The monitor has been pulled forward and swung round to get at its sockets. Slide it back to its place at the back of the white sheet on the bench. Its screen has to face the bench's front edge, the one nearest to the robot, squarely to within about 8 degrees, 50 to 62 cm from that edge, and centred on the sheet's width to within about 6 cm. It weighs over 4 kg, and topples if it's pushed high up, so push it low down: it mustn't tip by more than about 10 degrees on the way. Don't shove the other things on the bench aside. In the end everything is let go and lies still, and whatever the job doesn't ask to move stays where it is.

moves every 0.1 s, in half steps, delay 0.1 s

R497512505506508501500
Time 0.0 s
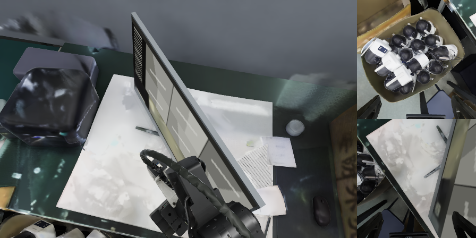C561 R503641274469589534573500569093 L403641176467589532570500571093

R494522510511516502500
R495528513516522504500
R492518518522528506500
R492544507524532507500
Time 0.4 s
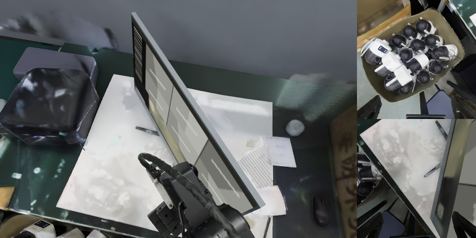C561 R503647274472589536576498565093 L403641176467589532570500571093

R490576494525534505500
R491602483523536504500
R493600489527538506500
R492594498532540509500
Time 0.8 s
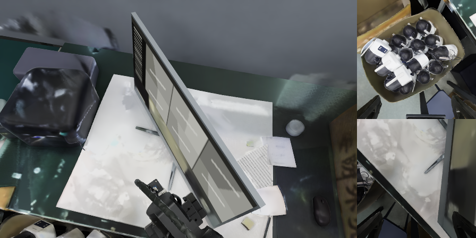C561 R501668267481588544583490555093 L403641176467589532570500571093

R495594504532542512500
R506594506533540510500
R516594509534538508500
R529578510529532503500
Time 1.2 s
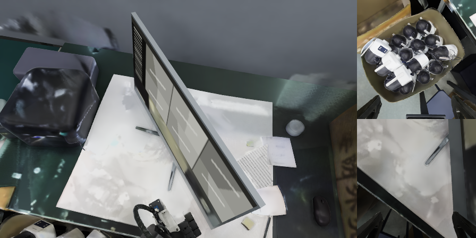C561 R503690263491584554589482543093 L403641176467589532570500571093

R538566510524526498500
R523526516520518502500
R510502515516512504500
R498484515513508505500
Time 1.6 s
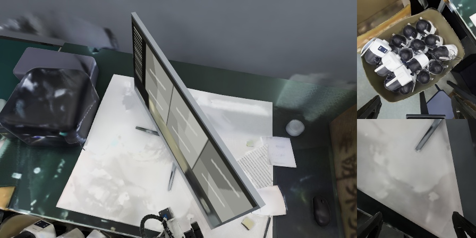C561 R509700262498581559591477534093 L403641176467589532570500571093

R497484512511506504500
R499488509508504502500
R502488508508504502500
R501490505506502501500
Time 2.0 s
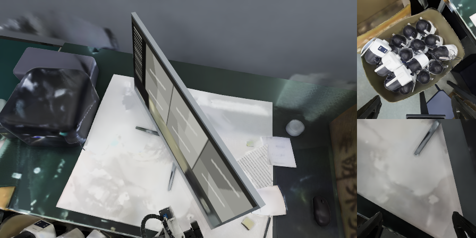C561 R508699263497579561592478532093 L403641176467589532570500571093

R502492504
hold
hold
hold
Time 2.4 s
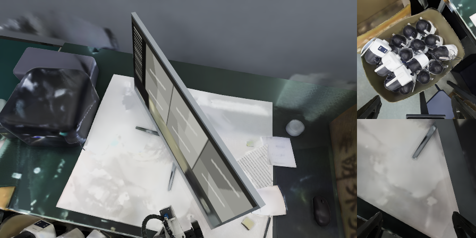C561 R508698264498577564593478530093 L403641176467589532570500571093

hold
R510500515505502499500
R522498534513506498500
R535498543514510496500
R545496546515512495500
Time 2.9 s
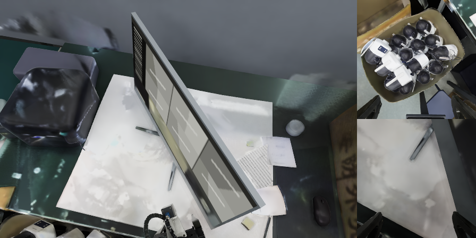C561 R511698267500575566594477526093 L403641176467589532570500571093

R544494544516510493500
R548494541515510490500
R556494539517512487500
R563492539518514485500
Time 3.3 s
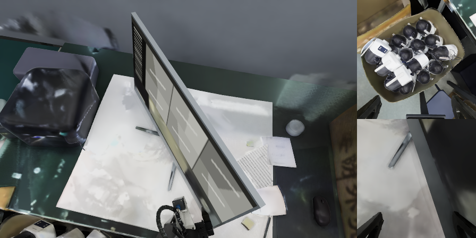C561 R517698272505571570595474519093 L403641176467589532570500571093

R575492538520518481500
R584490539520522477500
R586488547520524481500
R590486556520524489500
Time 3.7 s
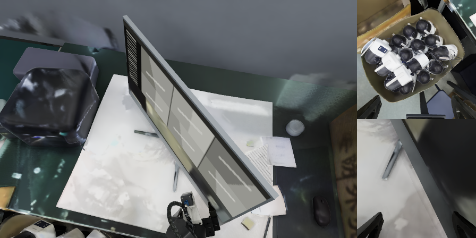C561 R525698277511565575595471511093 L403641176467589532570500571093

R587476566522522494500
R575466571524516498500
R563460575526508499500
R554456579527502502500
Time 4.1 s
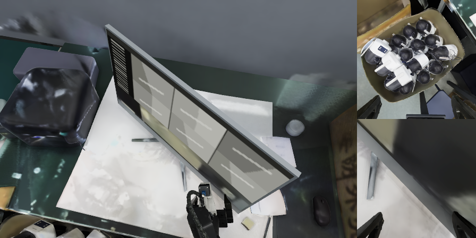C561 R538696286522559578595470496093 L403641176467589532570500571093

R533462563522498501500
R527454569527492502500
R528446576531488502500
R524446571530490504500
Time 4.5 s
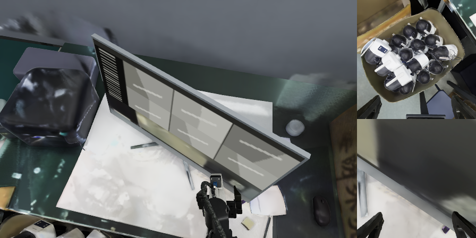C561 R546694292525555580595471490092 L403641176467589532570500571093

R531442582536486502500
R552432606544486504500
R542436596540486502500
R524436590538482501500
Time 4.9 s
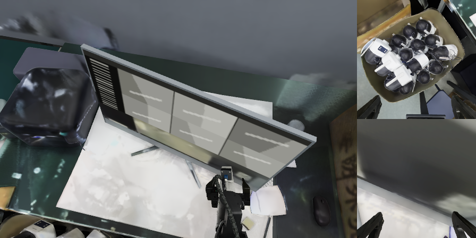C561 R554694300523550584596474489092 L403641176467589532570500571093

R519436587538480501500
R517438586536482502500
R514446580533482503500
R513450579530484504500
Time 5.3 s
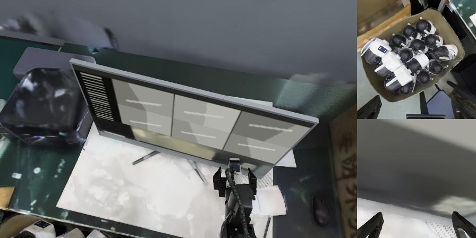C561 R559693308520543588597477489092 L403641176467589532570500571093

R513458574526486503500
R515464573523488504500
R512472539517496503500
R505482507511502504500
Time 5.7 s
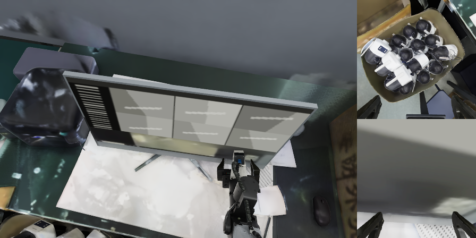C561 R561693315518540590597479489093 L403641176467589532570500571093

R502484497510504503500
R501484487510504503500
R496484486508502502500
R494482490508500502500
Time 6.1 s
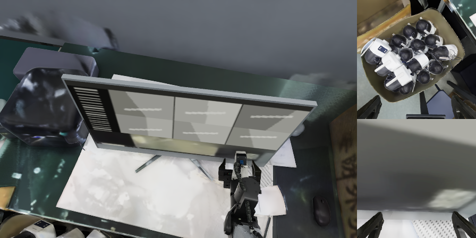C561 R563693313520539590597480487093 L403641176467589532570500571093

R494482494508498502500
R492488493505498503500
R492492493
R492490493
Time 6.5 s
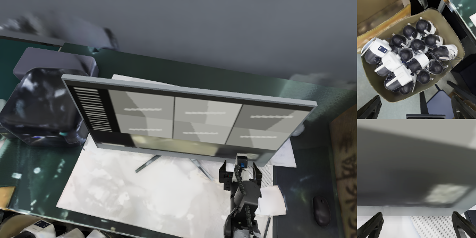C561 R563692311522538590597481485093 L403641176467589532570500571093

R493494496
R494496499
R495496504
R496496507
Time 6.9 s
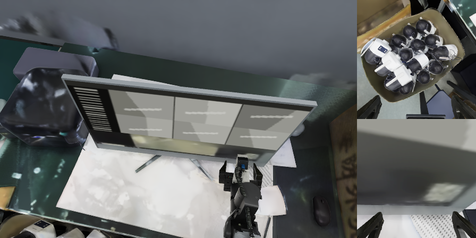C561 R563691311522537590597481484093 L403641176467589532570500571093

R497494510
R500500500500500500500
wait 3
R495500501
R495500501
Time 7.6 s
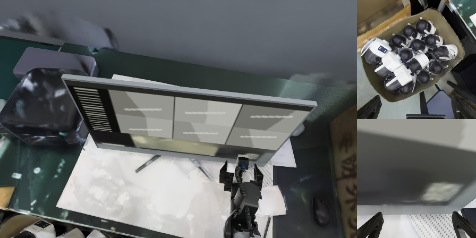C561 R563691310523537590597480483093 L403641176467589532570500571093

R495500501
R495500501
hold
R477498492502504504500
R458496481505510507500
R421484480515508511500
R407472486523510513500
R395476498528510516500
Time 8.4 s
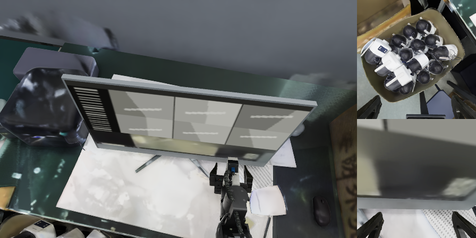C561 R552691308519536591598484486093 L403641176467589532570500571093

R395478506531510518500
R399494511533512519500
R401504512533512519500
R402512522534510517500
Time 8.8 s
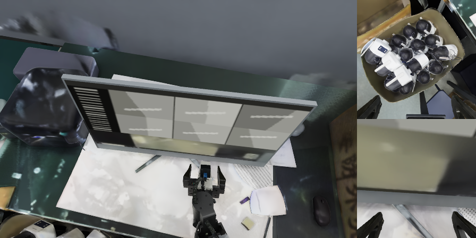C561 R527696308512529595599491491093 L403641176467589532570500571093

R401510536534506517500
R421506549530506515500
R440508553524506511500
R476494553519510511500
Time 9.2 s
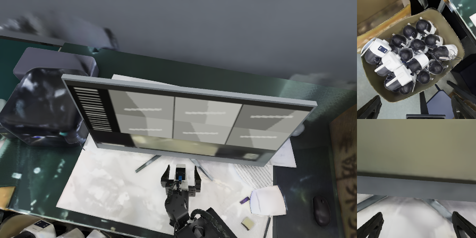C561 R512702312508523597600494493093 L403641176467589532570500571093

R500490548516510509500
R510488531510510506500
R512494519507508504500
R513500510503506502500
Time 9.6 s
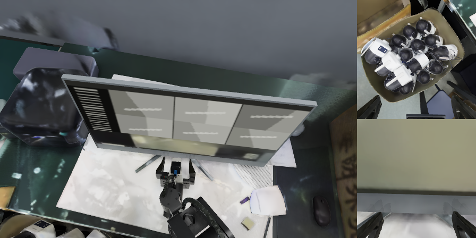C561 R508701318509517598600498491093 L403641176467589532570500571093

R512502507503506502500
R512502507503506502500
R512502507503506502500
R510502506
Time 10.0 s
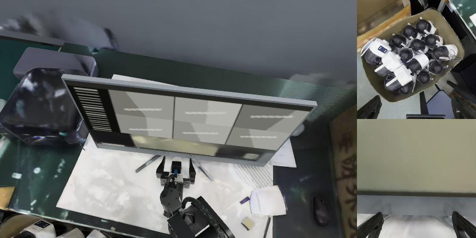C561 R509702319510517598600498490093 L403641176467589532570500571093

R506498506
R502498504
hold
hold
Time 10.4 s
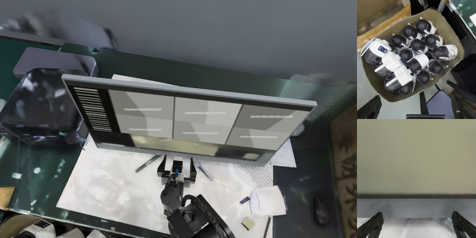C561 R510701319511515598599499489093 L403641176467589532570500571093

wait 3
R500498507
R501496519503502499500
R507486532508506502500
R515478538510508503500
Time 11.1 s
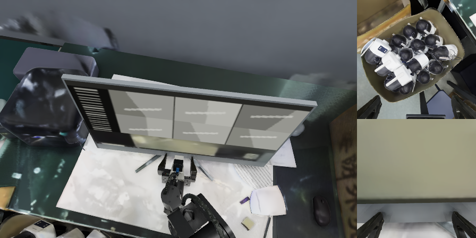C561 R510701321512514598599500488093 L403641176467589532570500571093

R522466554513512505500
R530456568517514507500
R531450578518516508500
R541444590520518509500
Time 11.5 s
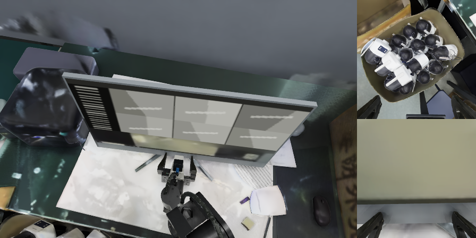C561 R510701321512513598599501487093 L403641176467589532570500571093

R538442598520518509500
R500500500500500500500
R500500500
R497486517
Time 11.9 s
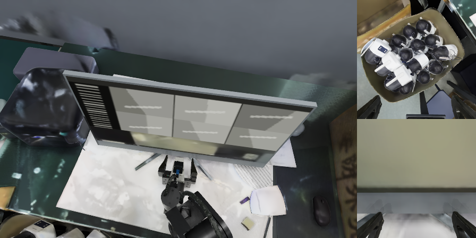C561 R510702320513514598599500487093 L403641176467589532570500571093

R499494506
hold
R497502498
hold
R497506501496500495500
R500510507493500492500
R506496522498504496500
R512482539503506499500
R523470557508510502500
R532458573511514504500
R534452582515514506500
R543444601518518505500
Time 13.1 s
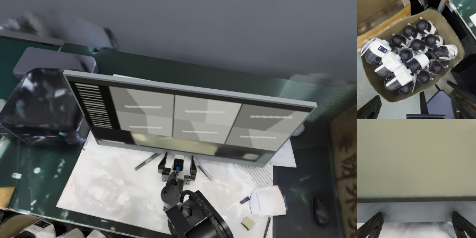C561 R510701322514512598599501485093 L403641176467589532570500571093

R539442605518516505500
R500500500500500500500
R500500500500500500500
R502508480
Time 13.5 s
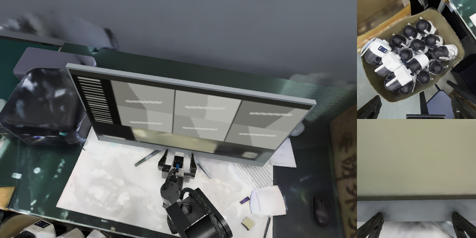C561 R511702324516512598599502484092 L403641176467589532570500571093

R501504482
R498502487
R500500493
R500500493
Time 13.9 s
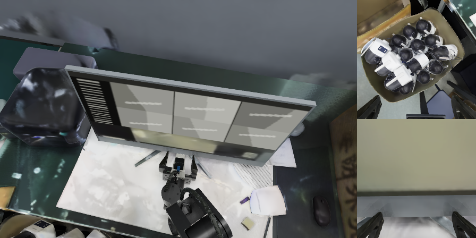C561 R512703323516513598599501484093 L403641176467589532570500571093

R500502493
R500502493
R500502493
R499500495
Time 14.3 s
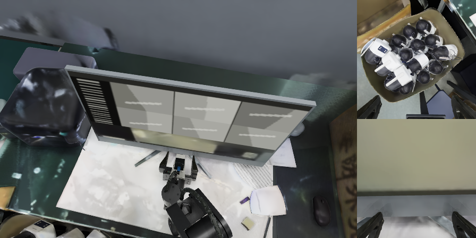C561 R512703323516513598599501484093 L403641176467589532570500571093

R497500498
R497498498
hold
hold
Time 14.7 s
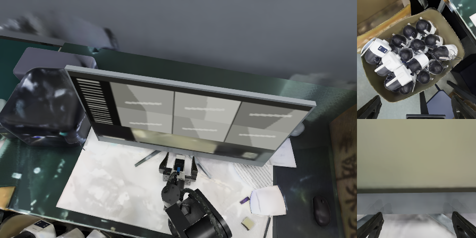C561 R512703322516513598599501484093 L403641176467589532570500571093

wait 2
R501496505499500497500
R503494515499500495500
R508480530504504498500
R512466544509506501500
R522456554512508503500
R532456560511508504500
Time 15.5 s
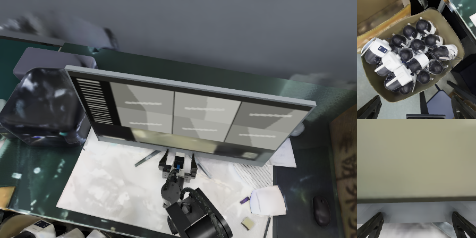C561 R511701324516511598599502483093 L403641176467589532570500571093

R535452571515510506500
R539446577518510505500
R540446583518512505500
R543444587518512505500
R550438605519514506500
R543444606519510506500
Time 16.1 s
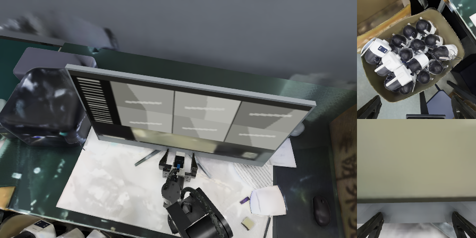C561 R512701325517511598598501483093 L403641176467589532570500571093

R545450602518510505500
R546454609516508504500
R553444629519510506500
R547442624521510507500
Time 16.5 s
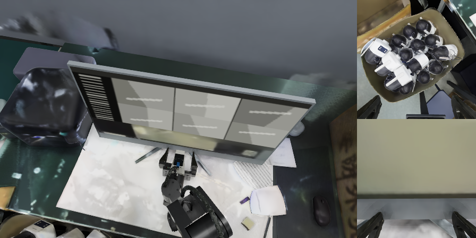C561 R512702328518511598598501482092 L403641176467589532570500571093

R553444620520510505500
R543448617519506504500
R550452609517506503500
R500500500500500500500
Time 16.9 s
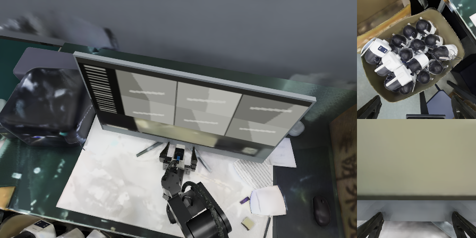C561 R512704328518513597598499482092 L403641176467589532570500571093

R500500500500500500500
R502494508
R499506495
R499504497
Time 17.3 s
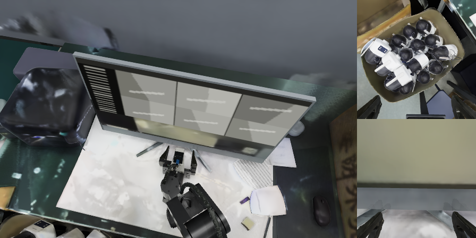C561 R512704328519513597598499481093 L403641176467589532570500571093

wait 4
R510496506499502497500
R524492514
R531488527502504497500
R532484537
R528470548509502501500
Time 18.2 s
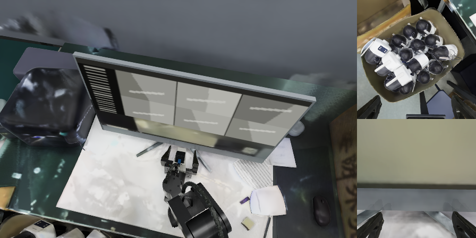C561 R515704329520513597598499480093 L403641176467589532570500571093

R520460553511500504500
R526452563516500504500
R533440579519500506500
R536436585521500507500
R540432592521500507500
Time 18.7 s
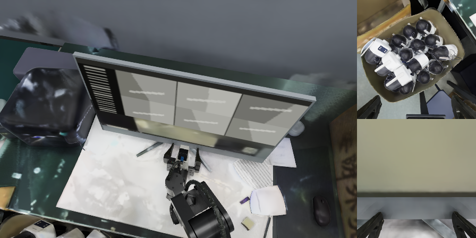C561 R516703331521512597598499479093 L403641176467589532570500571093

R548428606523502508500
R542430607524502507500
R551416633527502509500
R553408637531504511500
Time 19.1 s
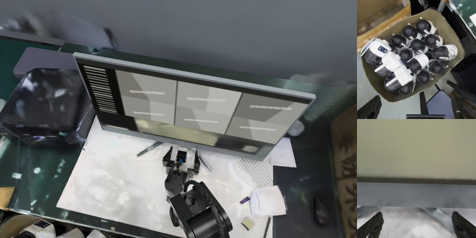C561 R516704334519512597598499481092 L403641176467589532570500571093

R559420610525506509500
R549414616527506509500
R500500500500500500500
R500500500
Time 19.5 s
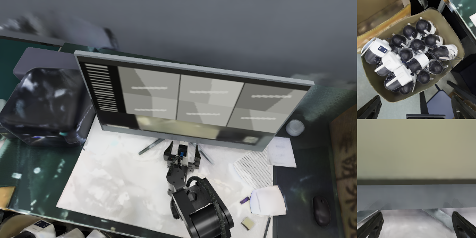C561 R516705337517513598599498483092 L403641176467589532570500571093

R502508480
R503500495
R503494502
R503498502
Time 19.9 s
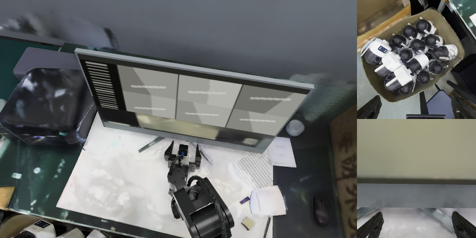C561 R516706335518514597598497482093 L403641176467589532570500571093

hold
hold
hold
hold
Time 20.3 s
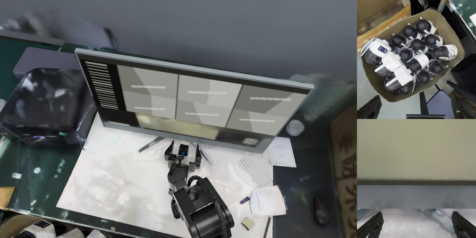C561 R517705335518513597598498482093 L403641176467589532570500571093

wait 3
R501488505503500499500
R502472508508500498500
R504470514510502499500
R502468520509502501500
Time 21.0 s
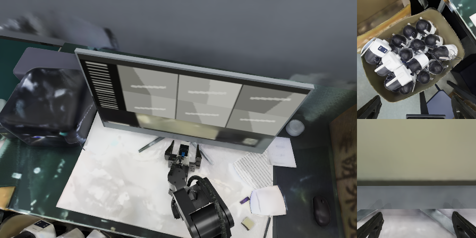C561 R517705335518512598598499482093 L403641176467589532570500571093

R502474517507502500500
R505482512
R506490506
R506490506
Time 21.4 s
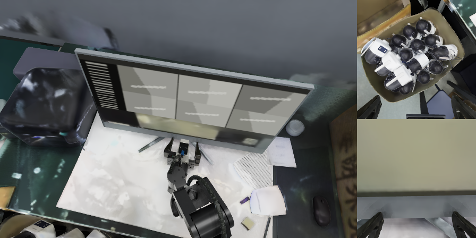C561 R516703337519510598598500481093 L403641176467589532570500571093

R506490506
R506490506
R504490505
R502492504
R502494501
R502494501
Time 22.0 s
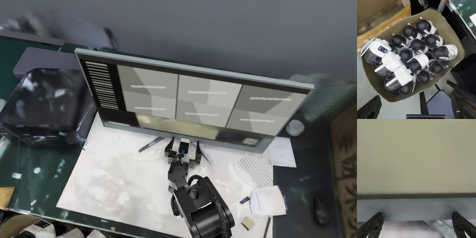C561 R517702337519509598598499481093 L403641176467589532570500571093

R502494501
R500494500
R500494500
R500496500
R502496501
R500496500
R500496500
R500496500
R500496500
R507490511503500502500
R515486527505500503500
R525472544510502503500
R539458561515504506500
R545448570517506507500
R551440580521510507500
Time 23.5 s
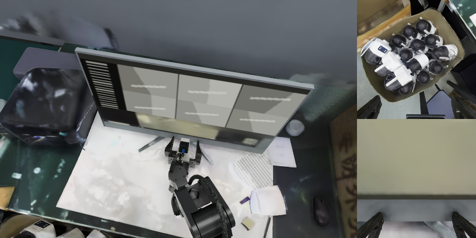C561 R517702338518509598598499482093 L403641176467589532570500571093

R553440581521510507500
R555438589523510508500
R566432607525512509500
R556434608525508509500
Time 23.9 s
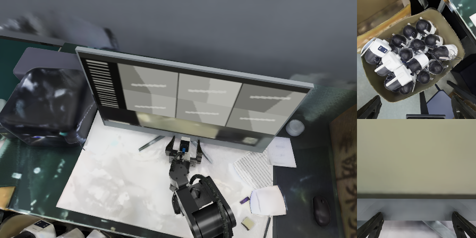C561 R518702339518510598598498482092 L403641176467589532570500571093

R561428618526512510500
R552428615528510511500
R546448580523508508500
R549462572518510508500
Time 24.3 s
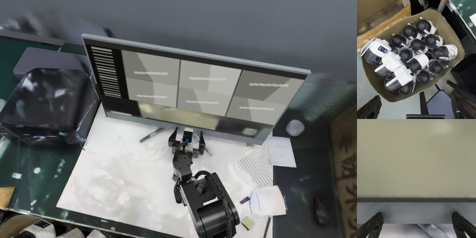C561 R520699347519508598598499481092 L403641176467589532570500571093

R539466573517506507500
R545472579515506506500
R538472586517504507500
R500500500500500500500
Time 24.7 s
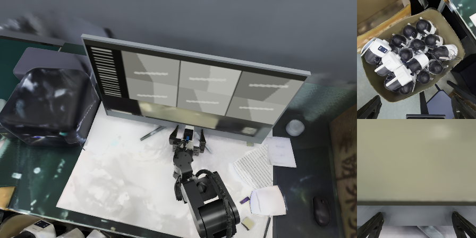C561 R521699349519508598598498481092 L403641176467589532570500571093

R500500500
R503500486
R501498487
R500498488
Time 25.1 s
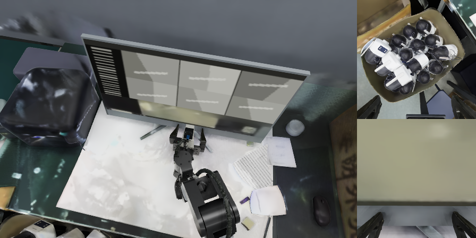C561 R521699349520508598598498481093 L403641176467589532570500571093

R498498492
R498502492
R498502492
R498502492
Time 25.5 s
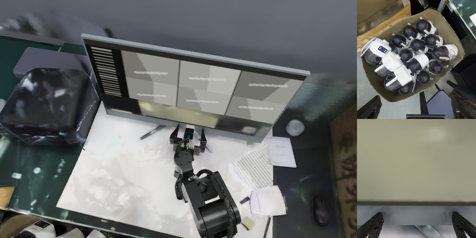C561 R522699349520508598598498480093 L403641176467589532570500571093

R497500494
R496498495
R497496498
R496496500
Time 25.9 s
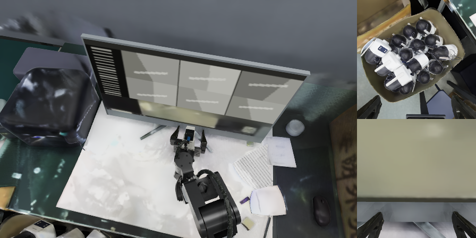C561 R522699348520508598598498480093 L403641176467589532570500571093

hold
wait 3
R491508495499502502500
R480514491501504503500
R473520494499502502500
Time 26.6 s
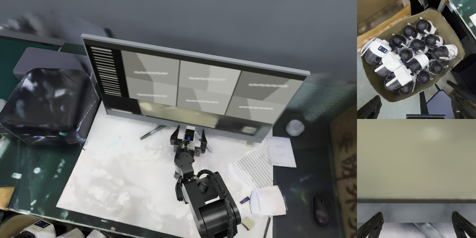C561 R522699348520507598598498480093 L403641176467589532570500571093

R472528500
R485530503
R494530506
R498534503
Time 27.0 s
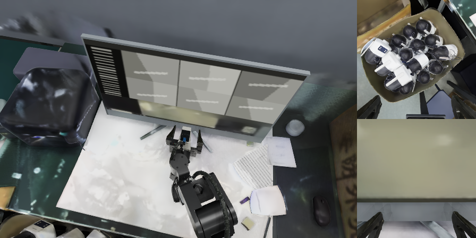C561 R518698347520506598598499480093 L403641176467589532570500571093

R496536502
R496536502
R496536502
R496532500
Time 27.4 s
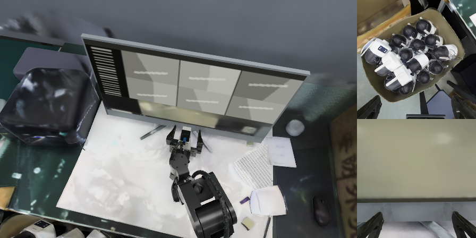C561 R518700348521507598598499479093 L403641176467589532570500571093

R497518501
R497504501
hold
hold
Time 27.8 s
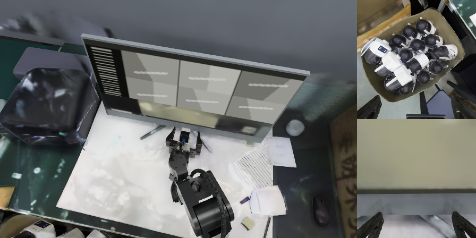C561 R518702348521508598598499480093 L403641176467589532570500571093

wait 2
R500504504498498499500
R499508513497496498500
R507498527500496500500
R518490538503498499500
R533482542504500500500
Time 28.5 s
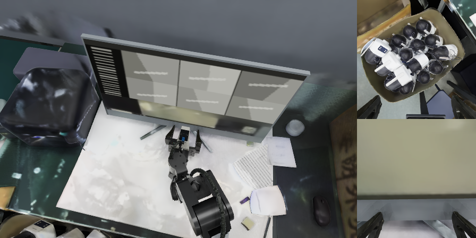C561 R517700350520506598598501480093 L403641176467589532570500571093

R547478547504502500500
R554470559506504501500
R561462570509504501500
R562460573511504502500
R576458585511506502500
R568456590511504502500
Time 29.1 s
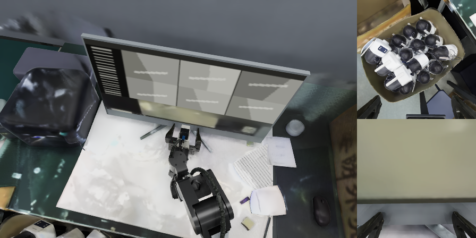C561 R517700352520505598598501480093 L403641176467589532570500571093

R569460588509504501500
R582460598508504502500
R576460597507504500500
R589444622511504502500
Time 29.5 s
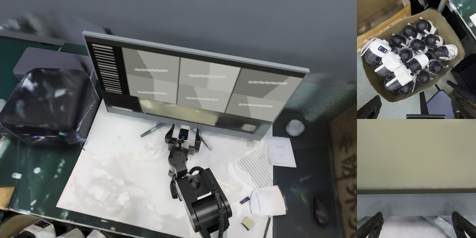C561 R516703351519507598598500481093 L403641176467589532570500571093

R591434619512506503500
R585450585509506501500
R500500500500500500500
R500500500
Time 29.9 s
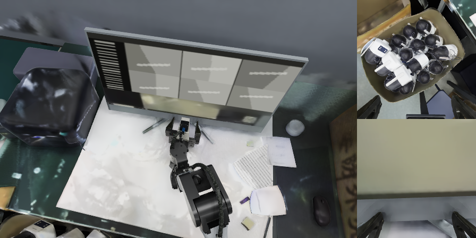C561 R517703358518507598598501482092 L403641176467589532570500571093

R508484514
R511492509
R514500503
R514502503
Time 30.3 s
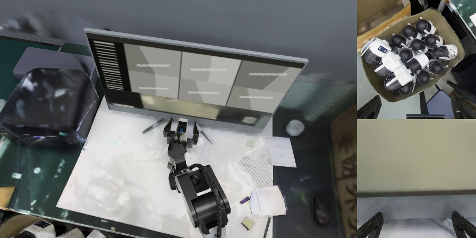C561 R515702358517505598598502483093 L403641176467589532570500571093

R513508510495498497500
R512514519491496492500
R522502531492498493500
R529492542496502495500
R544480555499504497500
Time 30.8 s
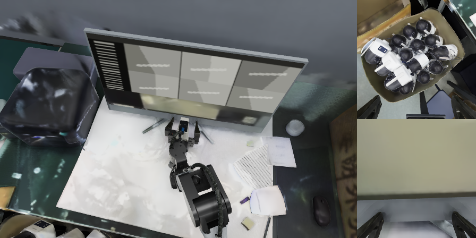C561 R516702359518506598598502482093 L403641176467589532570500571093

R559472566502506497500
R559472562502506497500
R578460577504510498500
R578450584508510498500
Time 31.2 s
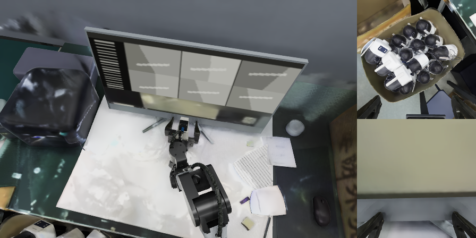C561 R516702360518506598598501482093 L403641176467589532570500571093

R500500500500500500500
R500500500500500500500
R507504492
R507502495
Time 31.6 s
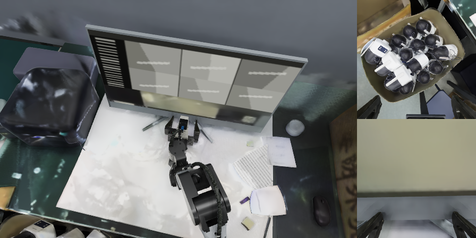C561 R516703361518506598598501482093 L403641176467589532570500571093

R505502496
R505500499498498496500
R509498505494498494500
R521490516496500495500
R533480526499502497500
R547472539502504497500
R558462552504506498500
R565454563505506499500
R571446569508506498500
R581442579510508499500
R575442582510506499500
R587440589510508499500
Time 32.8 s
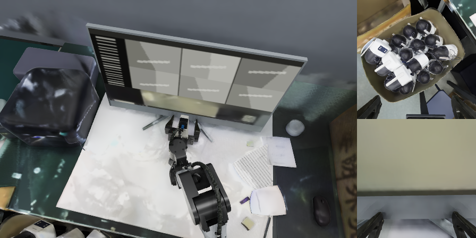C561 R517703362519507598598501481092 L403641176467589532570500571093

R580438590512506500500
R500500500500500500500
R500500500
R497498466
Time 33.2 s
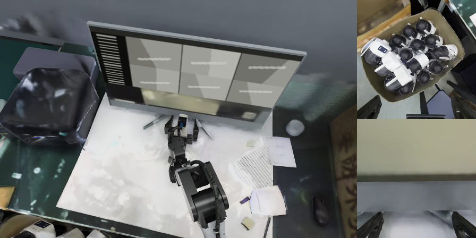C561 R517708364519511598598499481092 L403641176467589532570500571093

R495494469
R494494483
R495496488
R496496491
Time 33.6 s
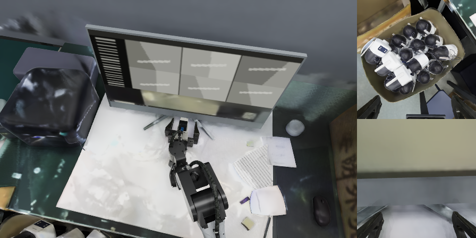C561 R516708361518508598598500481093 L403641176467589532570500571093

R496496491
R495480488498496496500
R494466487497494494500
R494458494499494495500
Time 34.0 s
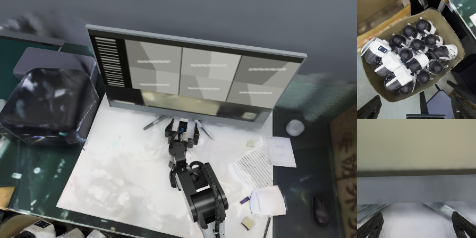C561 R516708360518509598598500482093 L403641176467589532570500571093

R494450506502494497500
R495458509504494498500
R496470507502496497500
R499478506
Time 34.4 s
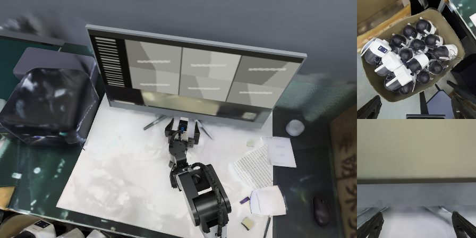C561 R516705359518509598598499482093 L403641176467589532570500571093

R499478506
R499476506
R499474506
R499474506
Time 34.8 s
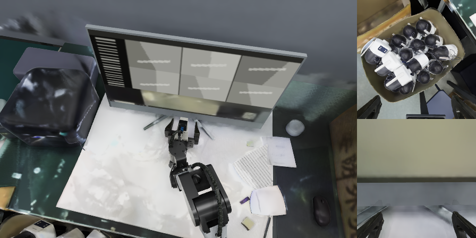C561 R516705359517510598598498483093 L403641176467589532570500571093

R497478505
R498488503
hold
hold
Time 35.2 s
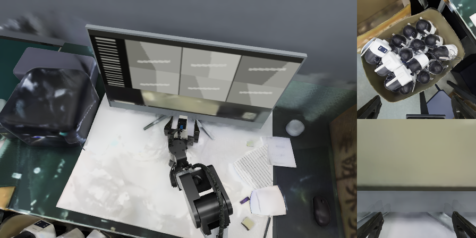C561 R515702360516509598599498484093 L403641176467589532570500571093

hold
R499508513
R498516527499498502500
R507508536501500503500
R519512539501502503500
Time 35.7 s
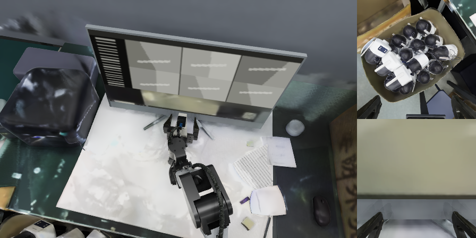C561 R514699363515506599599499485093 L403641176467589532570500571093

R538526534497506501500
R549526540497508501500
R562518552499510502500
R575510559501512503500
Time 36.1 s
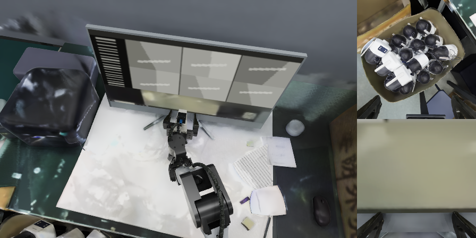C561 R514696364516504599599500484093 L403641176467589532570500571093

R582512566501512503500
R581502576505512503500
R586498575505512503500
R598498582505512503500
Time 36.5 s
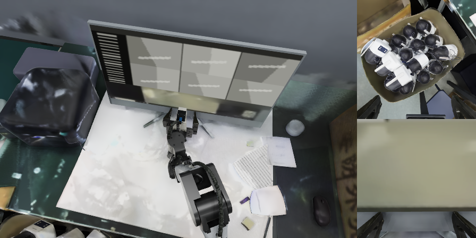C561 R514697367517505598599500483093 L403641176467589532570500571093

R590492584507510504500
R606474612515514506500
R609470607517516507500
R623482580513516505500
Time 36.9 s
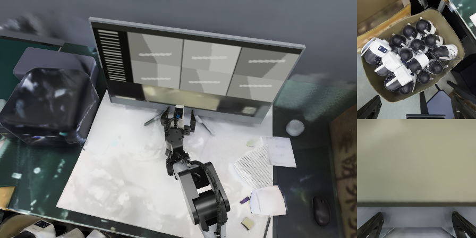C561 R512699369515508599599499485092 L403641176467589532570500571093

R608476578515514506500
R599490557510516503500
R600496555507516504500
R600500555507516504500
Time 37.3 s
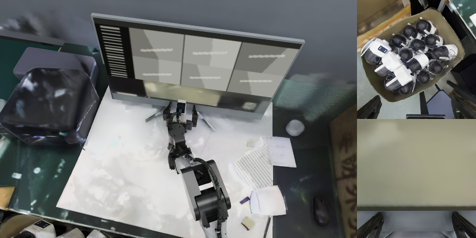C561 R514697374515505599599499485092 L403641176467589532570500571093

R603498566507514504500
R613500565507514504500
R603498570509514505500
R618494579509516505500
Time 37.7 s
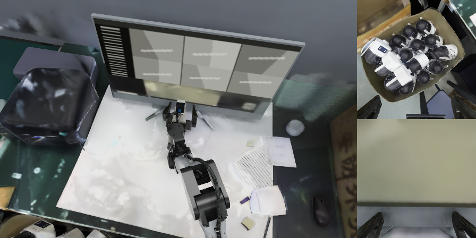C561 R514698375516507599599498485092 L403641176467589532570500571093

R605494579510514506500
R602502563507512504500
R597510549503512502500
R608510553503516502500
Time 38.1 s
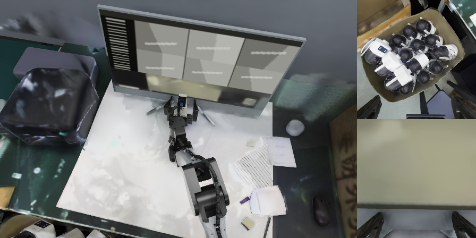C561 R515697381516505599599500484092 L403641176467589532570500571093

R595504555505514503500
R596496562510514503500
R500500500500500500500
R500500500
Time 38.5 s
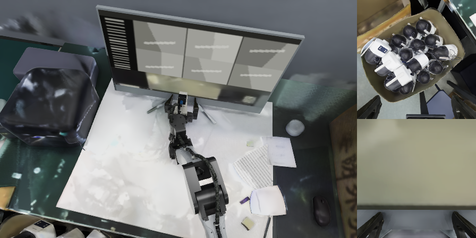C561 R515698384516505598599499484092 L403641176467589532570500571093

R496490502
R494490503
R498490503
R499490502
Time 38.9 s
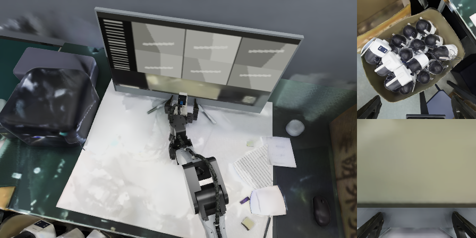C561 R515698384516506598599499484093 L403641176467589532570500571093

R499494502
R499494502
R499494502
R499494502
R499494502
R499494502
R499494502
R500494500
R502496501
hold
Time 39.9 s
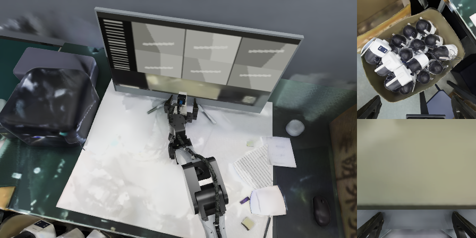C561 R515698384517506598599499483093 L403641176467589532570500571093

hold
R499494478
R494492458
R488478420
R480462394
R478440386
R480422390508498502500
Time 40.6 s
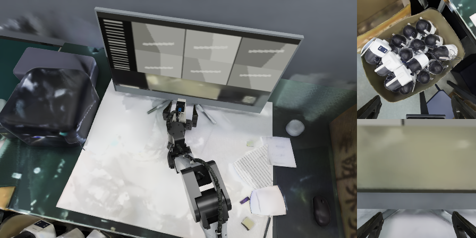C561 R513695372516508598599498484093 L403641176467589532570500571093

R489426411506500501500
R498442427
R503478455
R504512472494502499500
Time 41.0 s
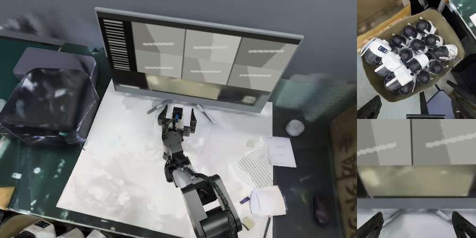C561 R510678359515501599599501485093 L403641176467589532570500571093

R504534484492502498500
R503540486490500497500
R503538486490500497500
R503538486490500497500
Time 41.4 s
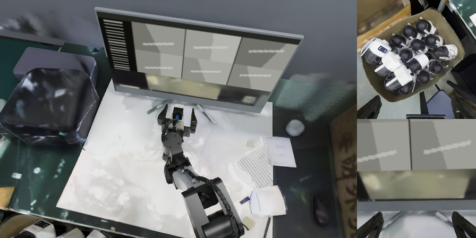C561 R510677358516501599599501484093 L403641176467589532570500571093

R502530489492500498500
R499518495
R499512497
R498508499
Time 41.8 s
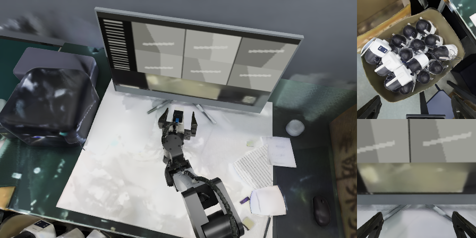C561 R511681357516504599599500484093 L403641176467589532570500571093

R500508500
R500506500
R500506500
R500506500
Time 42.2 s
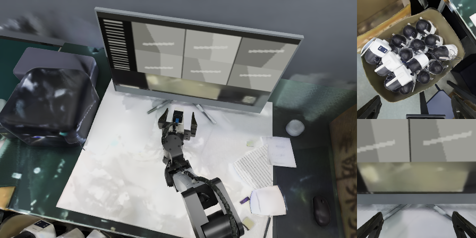C561 R511681357516504599599500484093 L403641176467589532570500571093

R500506500
R500506500
R500506500
R500506500
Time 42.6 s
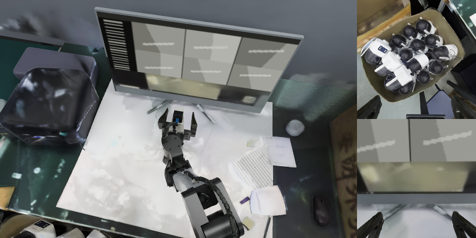C561 R511681357516504599599500484093 L403641176467589532570500571093

R500504500
R500504500
hold
hold
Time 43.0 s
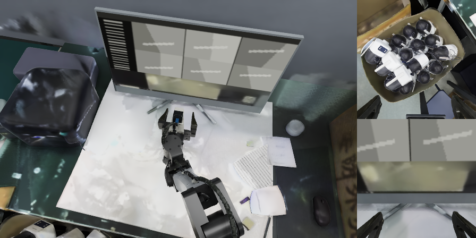C561 R511681357516504599599500484093 L403641176467589532570500571093

hold
hold
hold
hold
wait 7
done
